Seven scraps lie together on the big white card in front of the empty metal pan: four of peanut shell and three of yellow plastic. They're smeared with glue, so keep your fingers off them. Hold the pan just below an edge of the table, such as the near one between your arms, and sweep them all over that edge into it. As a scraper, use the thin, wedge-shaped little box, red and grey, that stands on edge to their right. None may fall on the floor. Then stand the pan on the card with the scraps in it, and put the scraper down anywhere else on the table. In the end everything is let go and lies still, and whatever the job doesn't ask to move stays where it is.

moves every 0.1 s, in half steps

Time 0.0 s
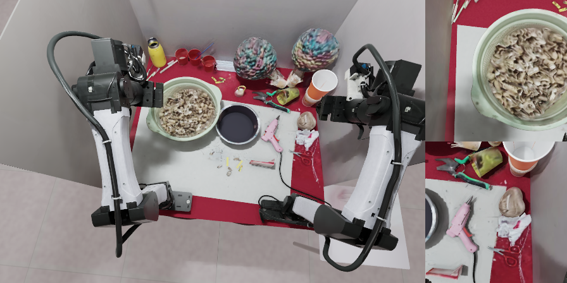C571 R591647324504588547600500493092 L453646335504587549600500491092

L520504489503516505500
L540508481507532507500
L574526474508556512489
L596540474510574514489
L613560471506584513486
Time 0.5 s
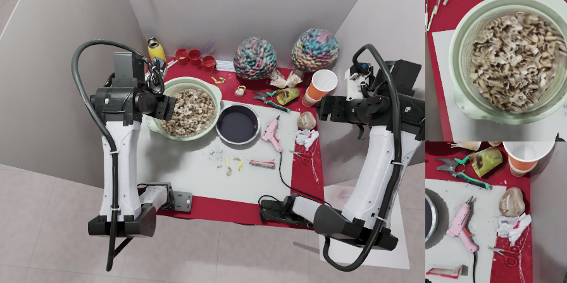C571 R591647324504588547600500493092 L465654331513587547593506463080

L619568472504588513491
L625578473500590512487
L626584475498592514491
L625584471498592512487
L623582469498592512491
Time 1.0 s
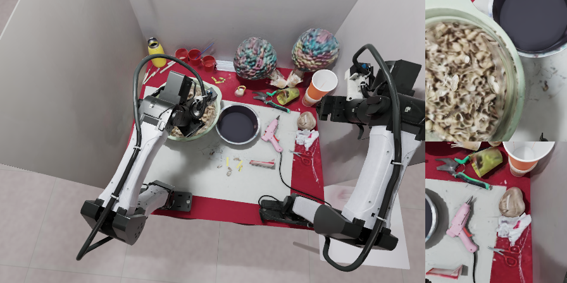C571 R591647324504588547600500493092 L491672326528591531554512416058

L624578467500590510487
L624574465500590510491
L617558472501580506490
L611542481504572503494
L587524489504552499494
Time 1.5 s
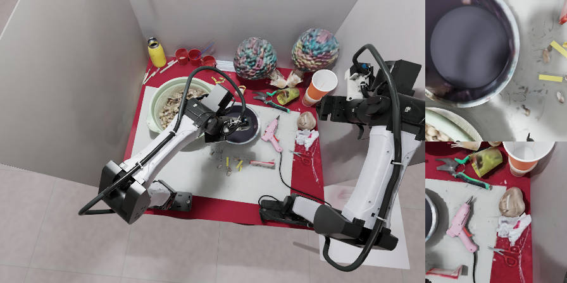C571 R591647324504588547600500493092 L513687320532594513502513401041

L568508494503536496500
L540504495501520496500
L521506494499510496500
L515500497499506496500
L513498496499504496500
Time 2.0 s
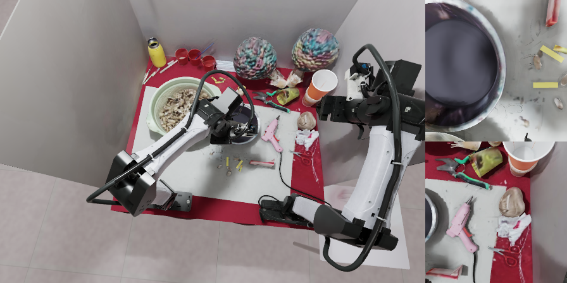C571 R591647324504588547600500493092 L517691319531595509492512401039

L513498496499504496500
L513498496499504496500
L513498496499504496500
L513498496499504496500
L511498498
L508498499
L506498501
L504498501
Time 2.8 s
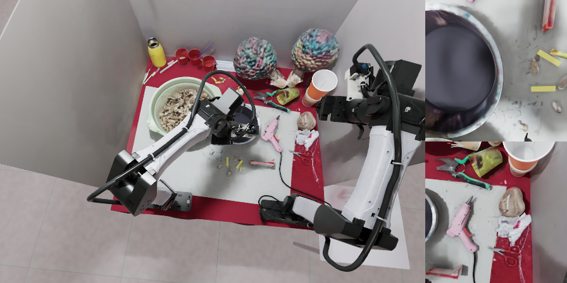C571 R591647324504588547600500493092 L519691318533594507490511401039

hold
hold
hold
L505518507502494500500
L510538514502490502500
L517574509499490506500
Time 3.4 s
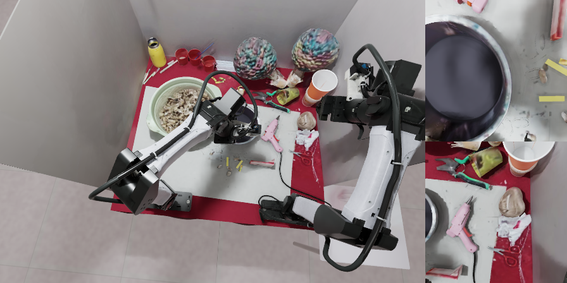C571 R591647324504588547600500493092 L522693320536593510491514401039

L519600505496490510500
L516602503494492509500
L510592502494492509500
L508576503497492508491
L506570501499492508491
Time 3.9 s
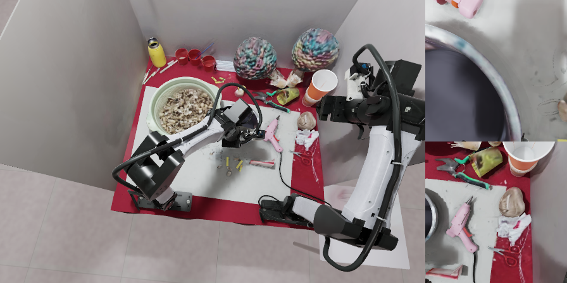C571 R591647324504588547600500493092 L529710322536593509491513401032

L502560500499492508490
L496554499499492508494
L495534495497496506483
L493520491495500505486
L491512492497500504484
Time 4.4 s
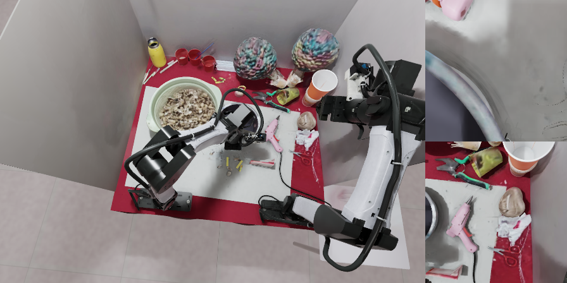C571 R591647324504588547600500493092 L531717322535593508490513401009

L491508494497500504490
L491508494
L491508494
L491508494
L491508494
L491508494
L491508494
L490508496
L492508497
L492506497
L494506497
L494506497
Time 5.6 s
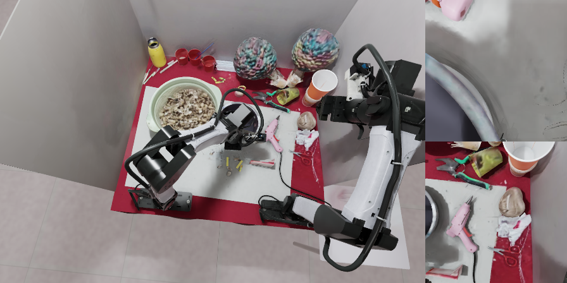C571 R591647324504588547600500493092 L531717322535593509490513401006

L496506497
L496506497
L496506497
L496506497
L496506497
L496504497
L496504497
L496504497
L496504497
L502460500505494497496
L507416505509488493496
L484426465507484495496
L476444431507484493496
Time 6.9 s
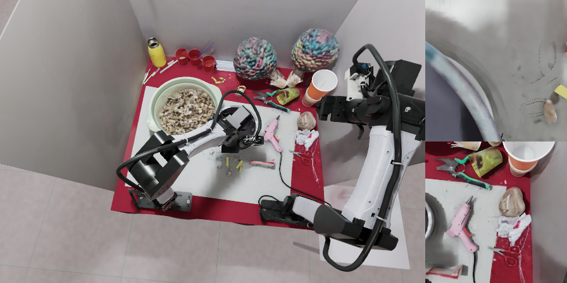C571 R591647324504588547600500493092 L526715315529595506492509401005

L471456412510486492496
L471454412510484490497
L471452410513480486497
L470450405513478484497
L481450399514478480497
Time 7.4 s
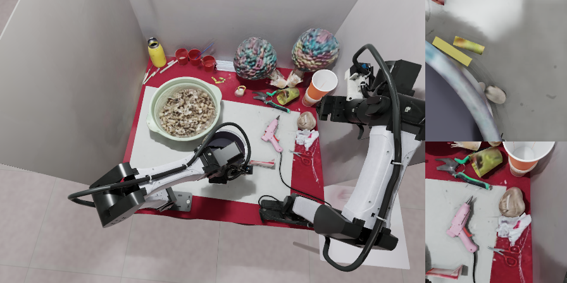C571 R591647324504588547600500493092 L514714288527596505493507400005

L494450397514478478497
R492508497502478498500 L522442388511482473497
R483518491505456495500 L543432382507484469497
R469538478505430493491 L551440373503486470497
R457548466506414489491 L550446365501488474497
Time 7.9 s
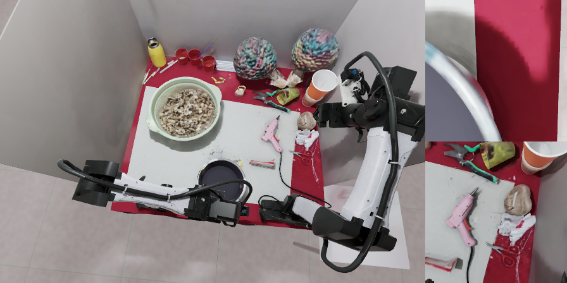C571 R589653322496589545599499512086 L511712257528596506484511402005

R451556457508404489489 L558444354499490471497
R449562457508402489493 L560440342495494469497
R451566455506402489490 L557438337493496468497
R451568455506402491493 L554438331489498470497
R449568455506402491490 L553440326487500471497
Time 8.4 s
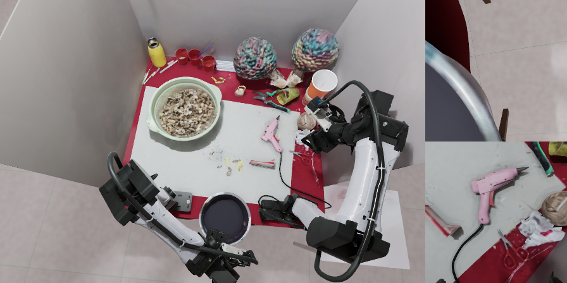C571 R581669312476591533577497564069 L511713226528596507473514405005

R445570454506400491493 L547442323486504473497
R452572451504402489490 L546464329486506475497
R458574450502404488493 L545486337486506475497
R461578457497412491490 L541546408491502480497
R462580461490420496493 L538592468495500483497
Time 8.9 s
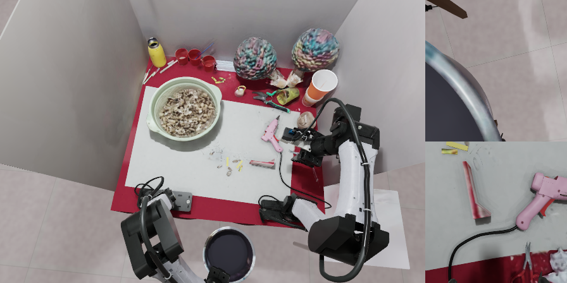C571 R572686302466593512531499595053 L513722199531595502465513407005

R456582472492452497492 L530606503498498486497
R451586481498482498495 L524608514502498490497
R456574484498494500495 L531570497498498487497
R464560486494498501500 L535540486494498487497
R481530491 L529504473492502486497
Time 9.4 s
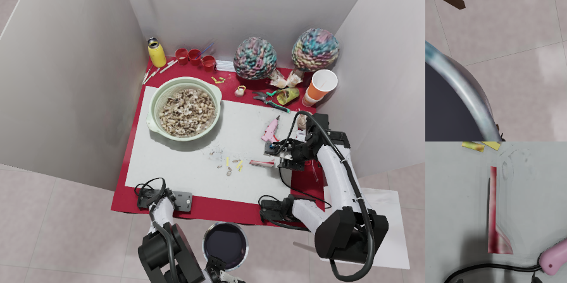C571 R564702299466594504513500599045 L511746204529596505466515407005

R490508490498502500500 L523484463490506486497
R495498495 L525472462490504486497
R495498495 L529470462490504486497
R497498495 L529470462490504486497
R499498496 L531470463490502486497
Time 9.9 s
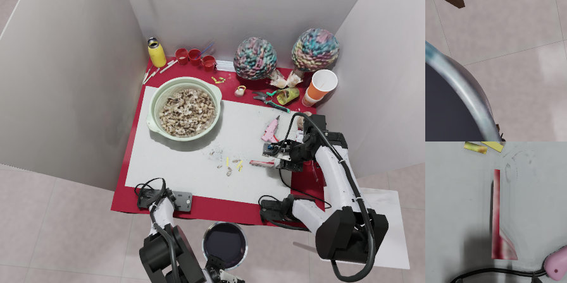C571 R563703299466594504514501599045 L511747204529596505465515407005

R499498496 L531470463490502486497
R499500496 L531470463490502486497
R498500498 L531470463490502486497
L528472466490502486497
L523476476494500489497
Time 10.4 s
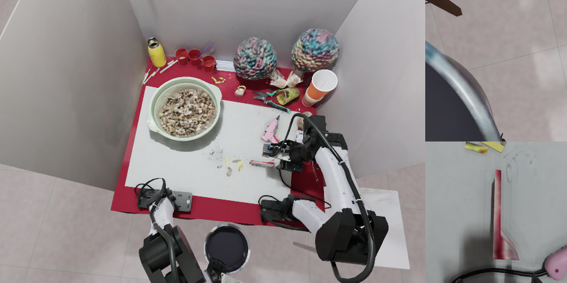C571 R563702298466594505514500599045 L513746201532595502465514407005

L514482488497500493497
L510484492497500495497
L505490497
L502494498
hold
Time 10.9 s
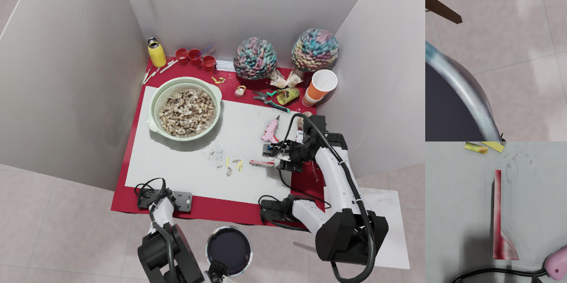C571 R563702298466594505514500599045 L515744200535594501465514407005

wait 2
R477522504494508499500 L510490514498498498497
R456542509490518500500 L520480526494496497497
R442556506490516500500 L516484533494496497497
R441560502488512500500 L509500544
R462556497490506498493 L485524538507500505497
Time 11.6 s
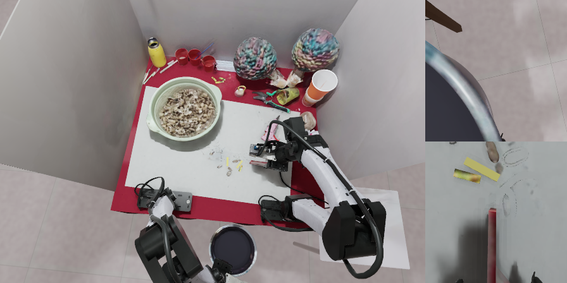C571 R553711301466594505515500599044 L518739201538592497467511406005

R483554495492504499493 L470536529510504510497
R497546493494502499483 L474532522509504508497
R499540494496500499486 L478532523509502508497
R500520498498500500480 L478530523509502508497
R500502500502500500486 L478530521509502508497
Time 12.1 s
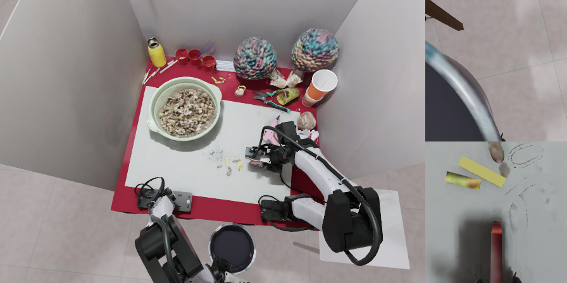C571 R552718300467594504516501599016 L518740202538593497466511407005

R500496502502500500482 L478530521509502508497
R500498502502500500488 L480530523509502508497
R500498502500500500493 L482526521507500507497
R500500500500500500493 L487518514503500505497
R500498502500500500494 L495508503
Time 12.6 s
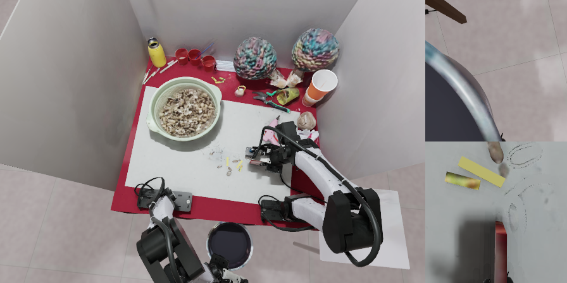C571 R552718300467594505516500599008 L515743205536593501465514407005

L498504500
hold
hold
hold
hold
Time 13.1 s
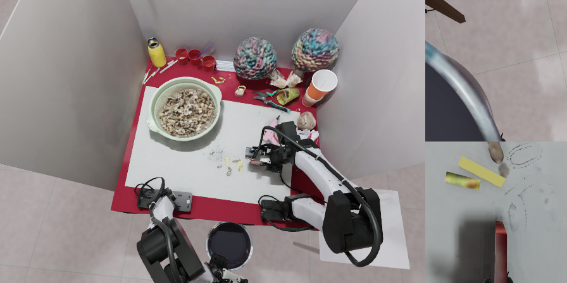C571 R552718300467594505516500599008 L515744205535594500465513407005

hold
R491466517506502501494
R482434533510506500494
R432442551520492500494
R388470560526480501494
R360496547525468498494
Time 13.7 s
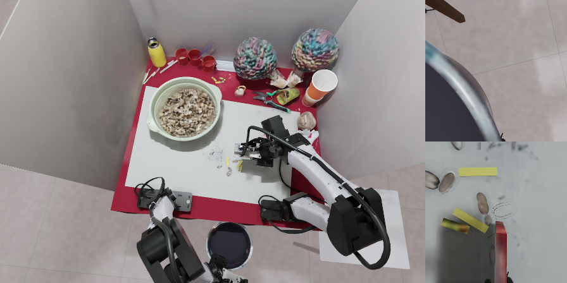C571 R538711306465593511504490599008 L515744205535594500465513407005

R355506542523466496494
R367502540525466498494
R384502537524468500494
R436528515511482496494
R478554498499494494494
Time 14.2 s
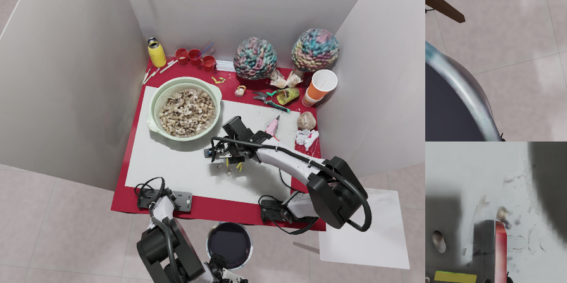C571 R514715310462592514481478596008 L515744205535594500465513407005

R503552496497500493494
R509546493497502495494
R510524475498502498494
R511512459502500500494
R518512430
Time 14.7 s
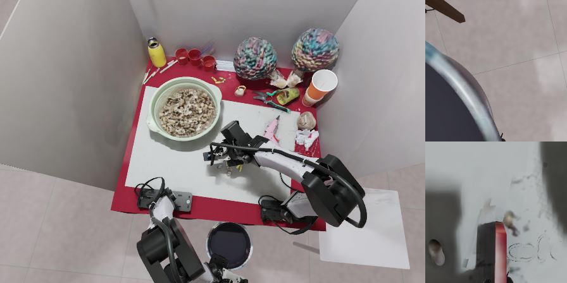C571 R514718308462591516481475595008 L515744205535594500465513407005

R524512407494500499494
R527514403492508497494
R530512408492514497494
R532512410492522497494
R531512414494530497494
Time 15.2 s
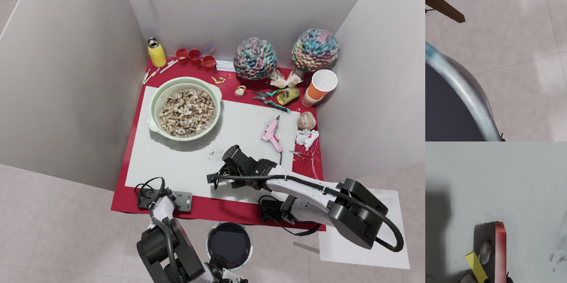C571 R517718288462591515481477595008 L515744205535594500465513407005

R527510417496538499494
R526508423498544500494
R523508425498548502494
R519508426500548502494
R503500438500538502494
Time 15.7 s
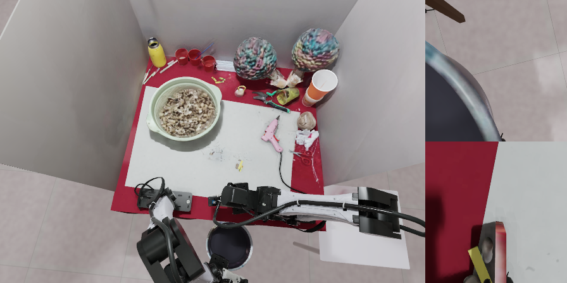C571 R519718267465592519495478597008 L515744205535594500465513407005

R491496448500528502494
R487486480497516504494
R486476500493506507494
R499488506495502503494
R508502503498500500494
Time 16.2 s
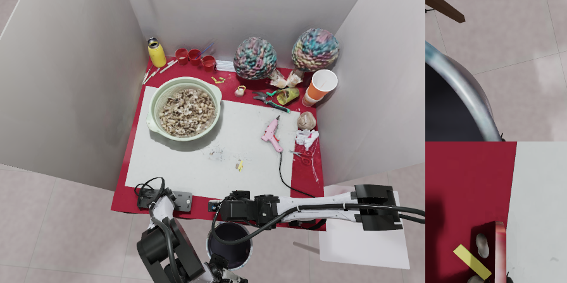C571 R520718263466592520502479598008 L515744205535594500465513407005

R508506501
R508506501
R508506501
R508506501
R508506503
R506506503
R506504501
R504502501
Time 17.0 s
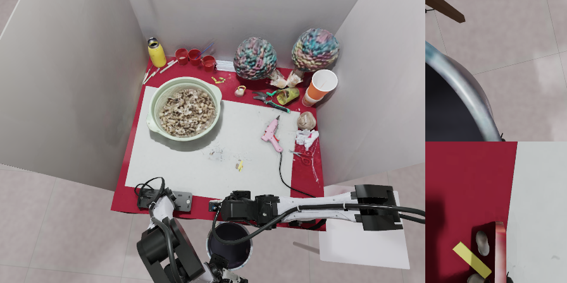C571 R520718263467592520501479598008 L515744205535594500465513407005

hold
hold
hold
R505500505 L524492490498498498497
R511500508498502500494 L546484482495494495497
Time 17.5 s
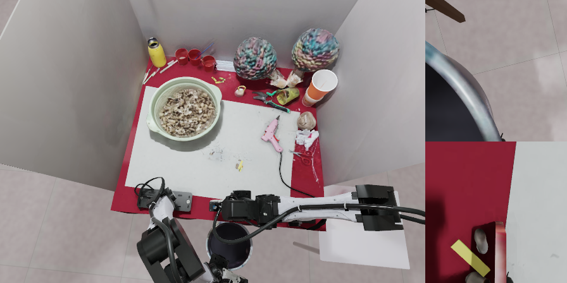C571 R521718263467592520501479598008 L516744205535594500465513407005

R509508506502510498494 L529490487496498497497
R504516499506518499494 L505498497500504500497
R490504456507522505494 L492500501
R478492415506526511494 L494500501
R479492364494516509494
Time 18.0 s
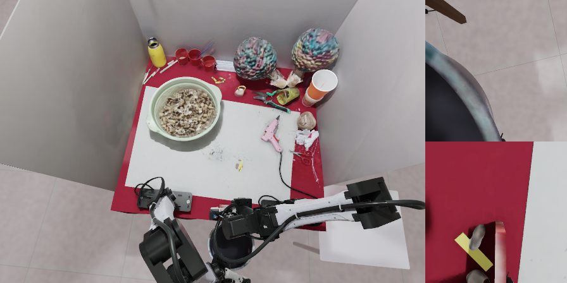C571 R521718255467590527503472596008 L517744205535594501466513407005

R484496337483512505493
R489486354473500503493
R492474381467490502493
R490452454479492502493
R487438504489490502493
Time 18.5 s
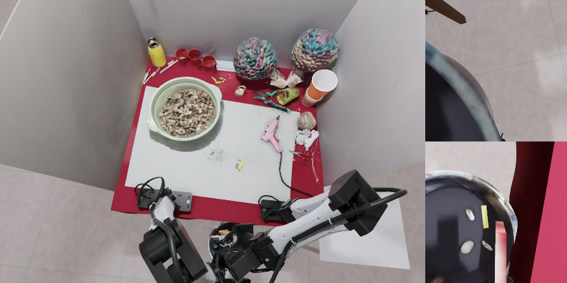C571 R522716236470594516496482598008 L517744205535594501465514407005

R500452567498486502493
R514472608502480498493
R521486634506476499493
R523492638506472499493
R505480643508474503493
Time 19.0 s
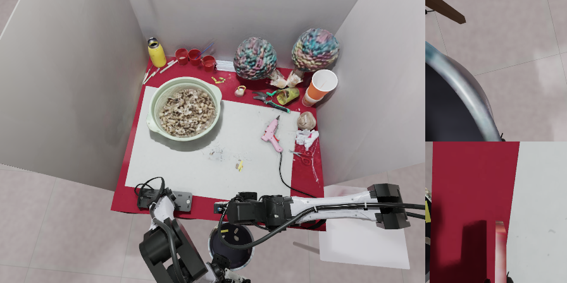C571 R525710264468593517502483599008 L517744205535594500465513407005

R495470647507476505493
R495472654507480505493
R494466659508484510493
R497472656509490508493
R502478651509496508493
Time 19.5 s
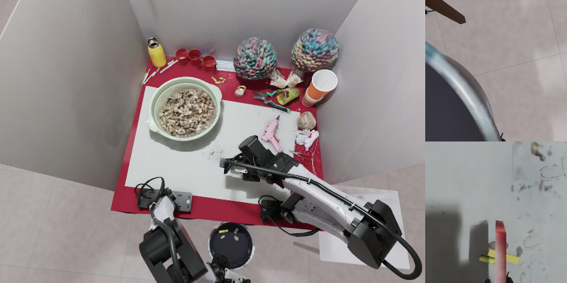C571 R530708298469593522510480598008 L517744205535594500465513407005

R503512598501498504493
R508546548496500501493
R498534512496498499493
R497514495500500500493
R492498497
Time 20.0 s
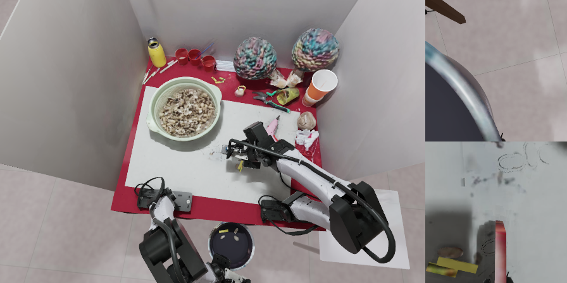C571 R532713307470593522512481597008 L517744205535594500465513407005

R494496501
R491496503
R493496503
R493496503
R493496503
R494496501
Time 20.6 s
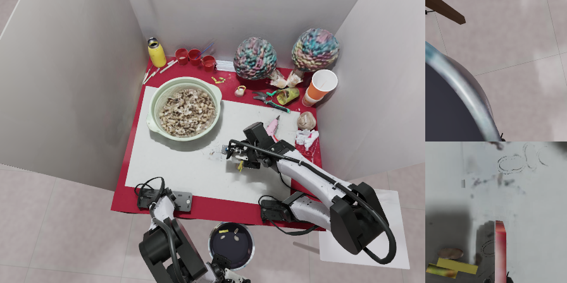C571 R532713307469592523511480597008 L517744205535594500465513407005

R496498501
hold
hold
hold
hold
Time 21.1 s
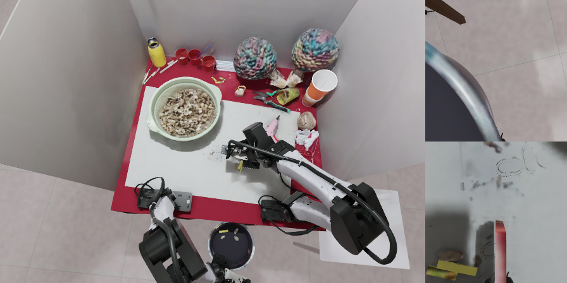C571 R531712307469592523512479597008 L517744205535594500465513407005

R508508501502492500493 L528492491498498498497
R516516503506486503493 L558484484494496497497
R517532497500488500493 L565484479495496495497
R512544492494492499493 L559492486497496495497
R505540493492498499493 L512516502504502503497
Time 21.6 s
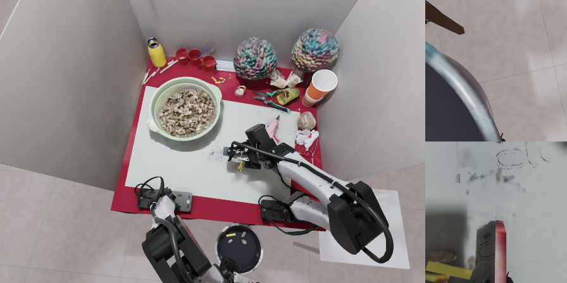C571 R533717308468591525509477597008 L525740202538593497467511406005

R508538491490502498493 L481532515509506506497
R506520477494514499493 L477534514509506508497
R502508464498524500493 L481532517509504508497
R505508436498530500493 L486528512507502505497
R506508420494534499493 L488528512507502505497
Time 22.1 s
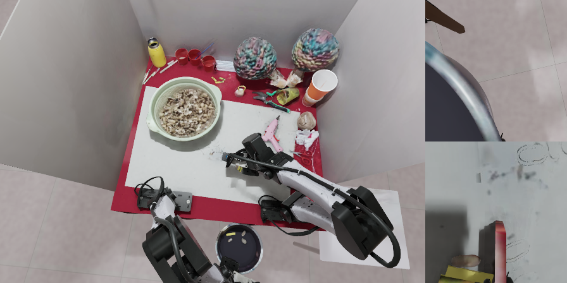C571 R532718301470591528516476596008 L524740202537593498466511406005

R505508414494530499493 L488528512507502505497
R502508419496528499493 L488528512507502505497
R500506419498520500493 L488524510505502505497
R502506421498516500493 L493514507
R501506423498510500493 L496506499
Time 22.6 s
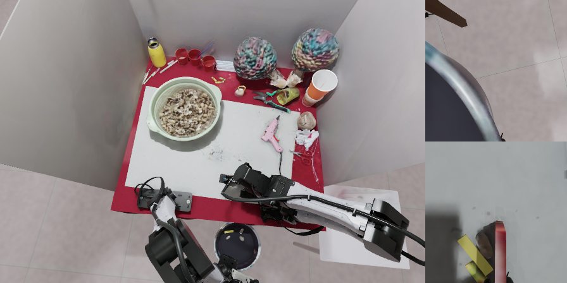C571 R529718281470591527519478596008 L523744204534594501465513407005

R499506423498504500493 L500502498
R499506423498494498493
R501504423500488498493
R503504436501484496493
R505504446501482496493
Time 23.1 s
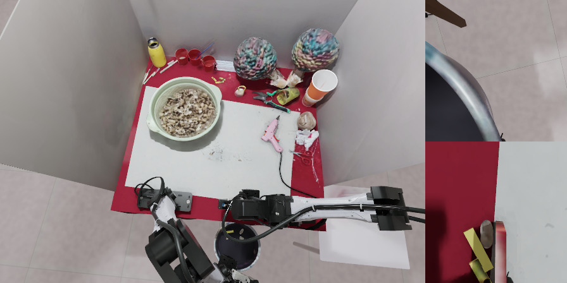C571 R528719263466591522505479598008 L523744204534594500465513407005

R496488479498490500493
R486474502495496503493
R497486508496500499493
R506500503501498496493
R508504499501496496493
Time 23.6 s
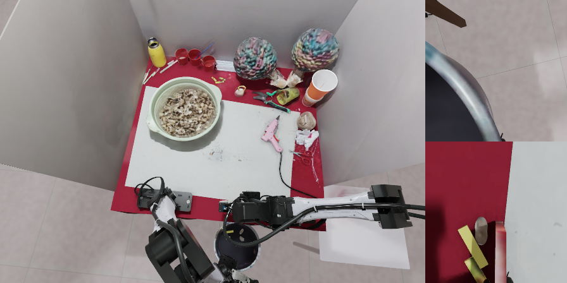C571 R528718262466592520503479598008 L523744204534594500465513407005

R506502501
R508504501
R508504501501498494493
R508506501501498494493
R508504501501498494493
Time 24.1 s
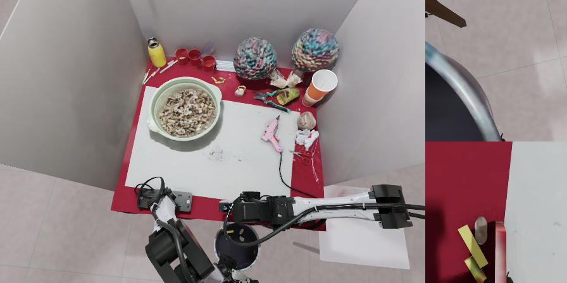C571 R528718262466592520503479598008 L523744204534594500465513407005

R506504501
R504504501
hold
hold
R466492506498500502493 L494488499499496494497
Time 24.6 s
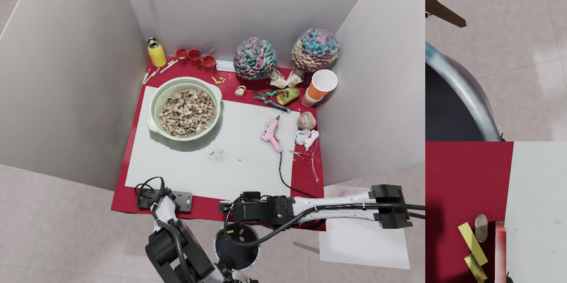C571 R528718262467592520502479598008 L523744204534594500465513407005

R433484511 L490476498496490489497
R450496507502508502493 L482476501495492491497
R484512499506516503493 L484474499495494491497
R490502456505522509493 L488484498497498495497
R478490415503528515493 L490496498500500500497
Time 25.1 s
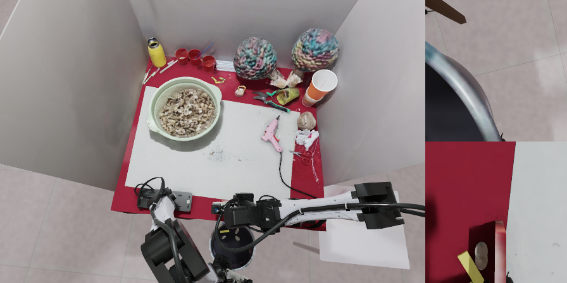C571 R523719260468591526503473596008 L518744205534594501465514407005

R479490366492520513493 L494496501
R484494339481514507493 L496496499
R491484356471502505493 L496496499
R494472381465494504493 L498494500
R489456445475498506493 L498494500
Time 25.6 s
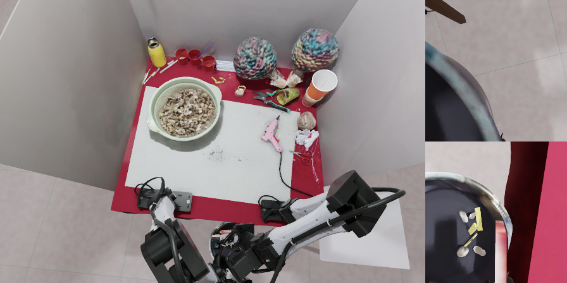C571 R523718235468593518497480598008 L518744204534594501465514407005

R484448489485504505493 L498496500
R483446507490508508493 L498496500
R480448509492508509493 L498496502
R491472507497504508493 L500496502
R501492506501504506493 L500496502
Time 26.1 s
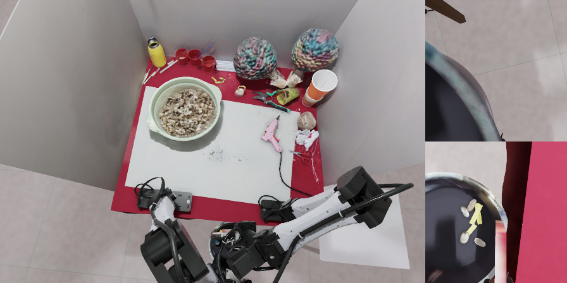C571 R523713237469594516500483599008 L518744204534594501465514407005

R501496504 L500496502
R501498506 L500496500
R497496504 L502494500
R497496504 L502494498
R497494504 L502494498
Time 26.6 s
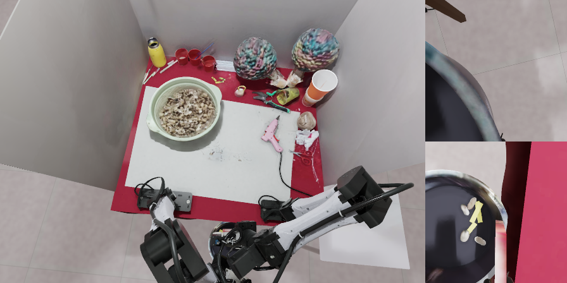C571 R523713237469594517500483598008 L517744205534594501465514407005

R497494504 L502496498
R497496504
R499498504
hold
hold
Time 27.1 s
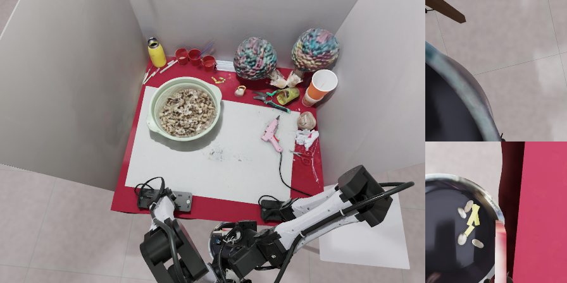C571 R523712238468593518502482598008 L517744204534594501465513407005

hold
hold
R503502517489490496493
R508506536479480492493
R507504564472484495493
R505504574470488499493
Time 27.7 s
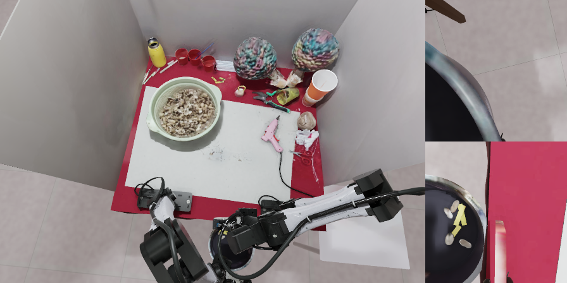C571 R524712249468594511507491599008 L517744204534594501465513407005

R506522556478494498493
R507540532485494495493
R509544506489492492493
R509538497491496492493
R501516492494496499514
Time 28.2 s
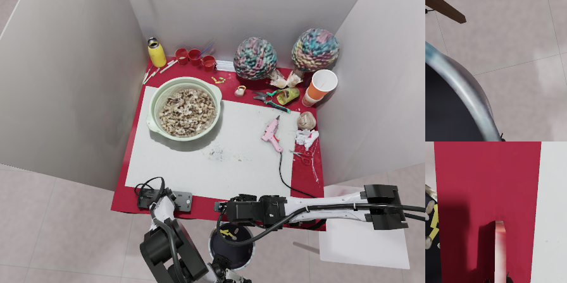C571 R525718256469595507509495599009 L518744205534594501465514407005

R497500493497498504500
R495496493497498504510 L515456474493498493497
R495496493 L527412450488494486497
R485474493495498505517 L530370444486494485497
R473448493492496509517 L532348445484494485497
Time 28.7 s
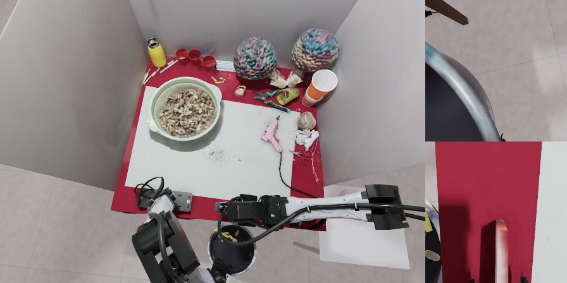C571 R526718256469595507509496599033 L518732202535593502466514407005

R471422491492490511514 L525334464486496487497
R468404486494480513506 L517334474490498490497
R497412518496472513505 L516342503491500494497
R521420552498468514500 L518348525489500496497
R543436591503470515500 L509410579494498501497
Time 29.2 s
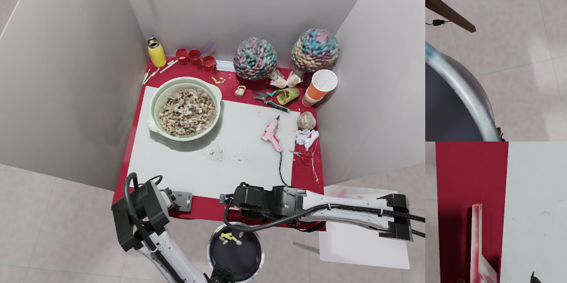C571 R530704264467594506508496600044 L518700206538592500468513406005

R548446610507468517500 L501468624499494504497
R558460624506476513500 L490510649503496507497
R562468633504480511500 L481526653507498509497
R561474626500486510500 L485518644503502509497
R560474622500492510500 L488512640501504506497
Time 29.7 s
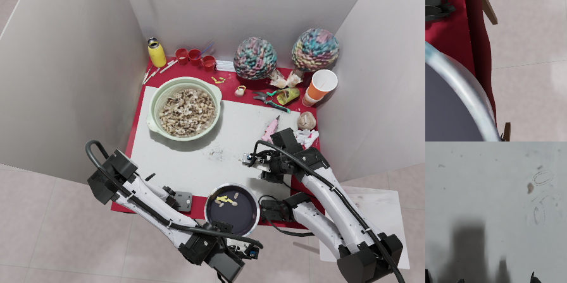C571 R549701292470595508520498598044 L517698239538592505479514403005

R542474595502496513500 L488512638501506506497
R530474574502502513500 L488514636501508506497
R509484532503498509500 L491516630501506506497
R497496504501496506500 L496518625499502504497
R490496496501496506500 L499550589497502508497
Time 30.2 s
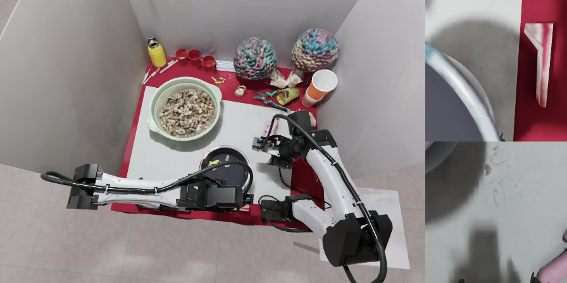C571 R555700302470595508524499597044 L514700271537592512493516402005

R490496496501496506500 L502578557495504507497
R492498497499498506500 L500590522490506508497
R492498497499498506500 L497588508490504508497
R492498497499498506500 L500562498491504505497
R492498497499496506500 L503544494491504505497
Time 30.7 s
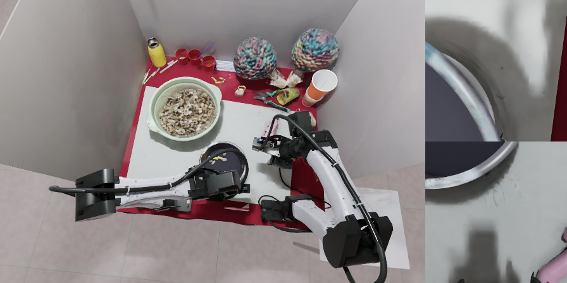C571 R555700302470595509524499597044 L514714278534593512493515401005

R492498497499498506500 L506524489491506503497
R492498499499498506500 L509514483492508501497
R494498499 L507510483492508501497
R496500499 L507508485494506501497
L508508487494506501497
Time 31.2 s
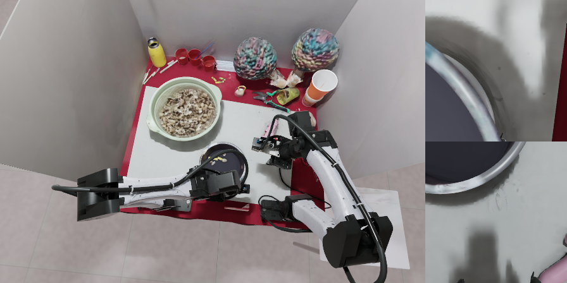C571 R554699301467594508523500597044 L514716277533594512493515401005

L508508489494506501497
L506508489494504501497
L508508489494504501497
L506506491494504499497
L503504492494504499497
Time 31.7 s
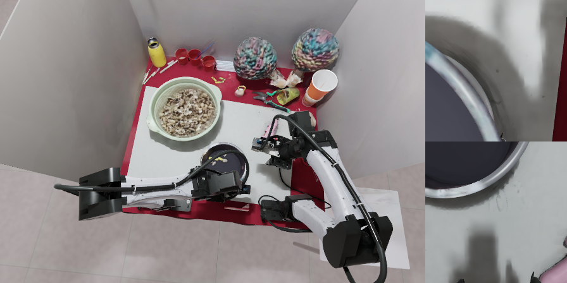C571 R554699301467594508523500597044 L514716277533594511491515401005

L503502492494504499497
L501504492
L501502494
L499502494
L499502494
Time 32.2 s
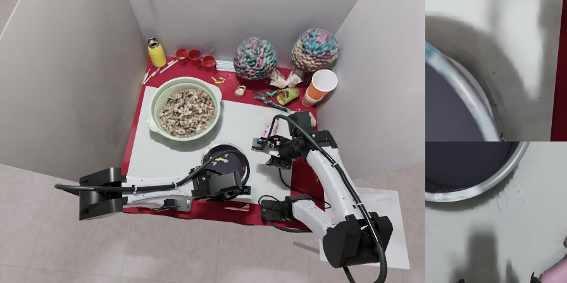C571 R554699301467594508523500597044 L515716277533594510490514402005

L499502494
L499502494
L499502494
L499502494
L499502496
L499502496
L499502496
L499502496
L499502496
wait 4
L498502498498498502514
L498502498500498502511
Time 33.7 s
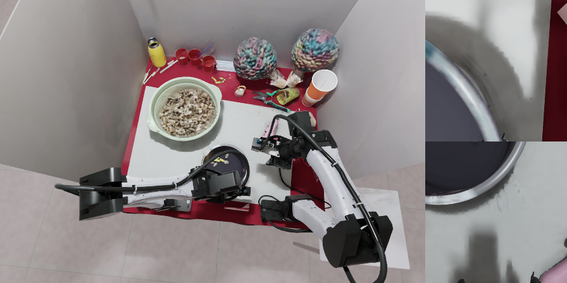C571 R554699301467594508523500597044 L515717274534594505489509401012

L499498506504498501507
L501496518510496500500
L500496520512496500500
L501496518512498500500
L509464520513496494516
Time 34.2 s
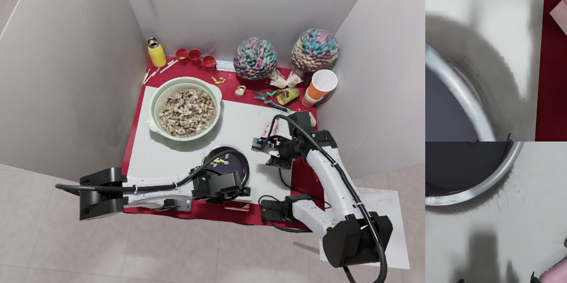C571 R554699301467594508523500597044 L514717274533594504489508401019

L515432519513496486516
L509408516511494484510
L508396514509492483500
L496406510508494489500
L492412509508496491500
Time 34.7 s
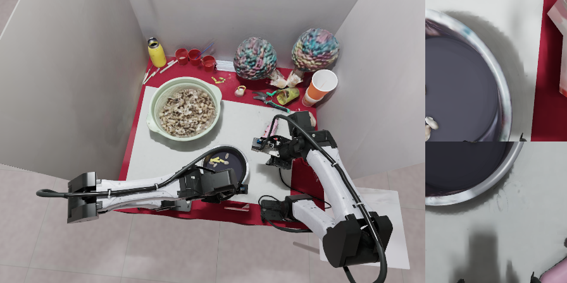C571 R554699301467594508523500597044 L511704275535593509492512401033

L494454501505500497500
L497494495499506504500
L499506496499506504500
L498504498499504504500
hold
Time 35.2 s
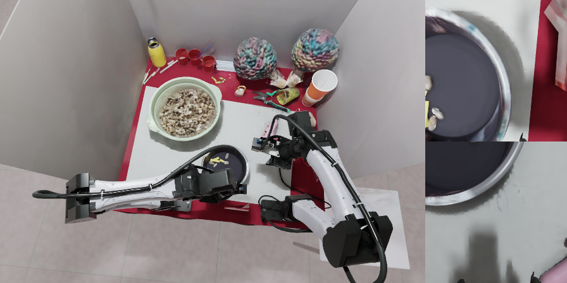C571 R554700301467594508523500597044 L510702275535593509492512401033

hold
hold
hold
hold
hold
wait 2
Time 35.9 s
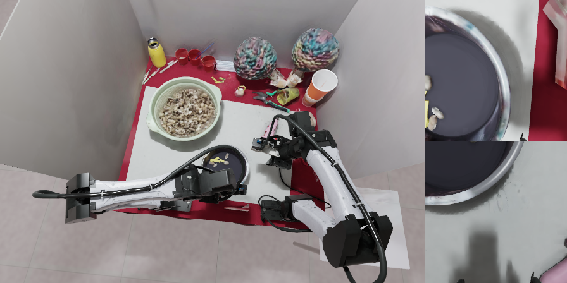C571 R554700301467594508523500597044 L509702275534594509491513401033

hold
hold
hold
hold
hold
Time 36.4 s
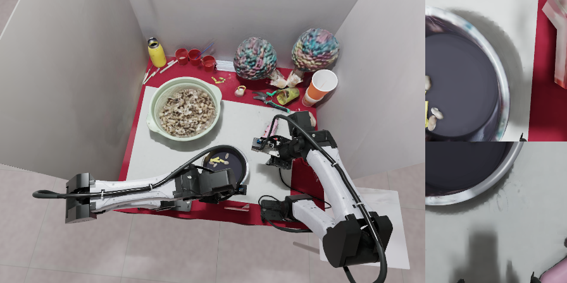C571 R554700301467594508523500597044 L509702275534594509491512401033

done
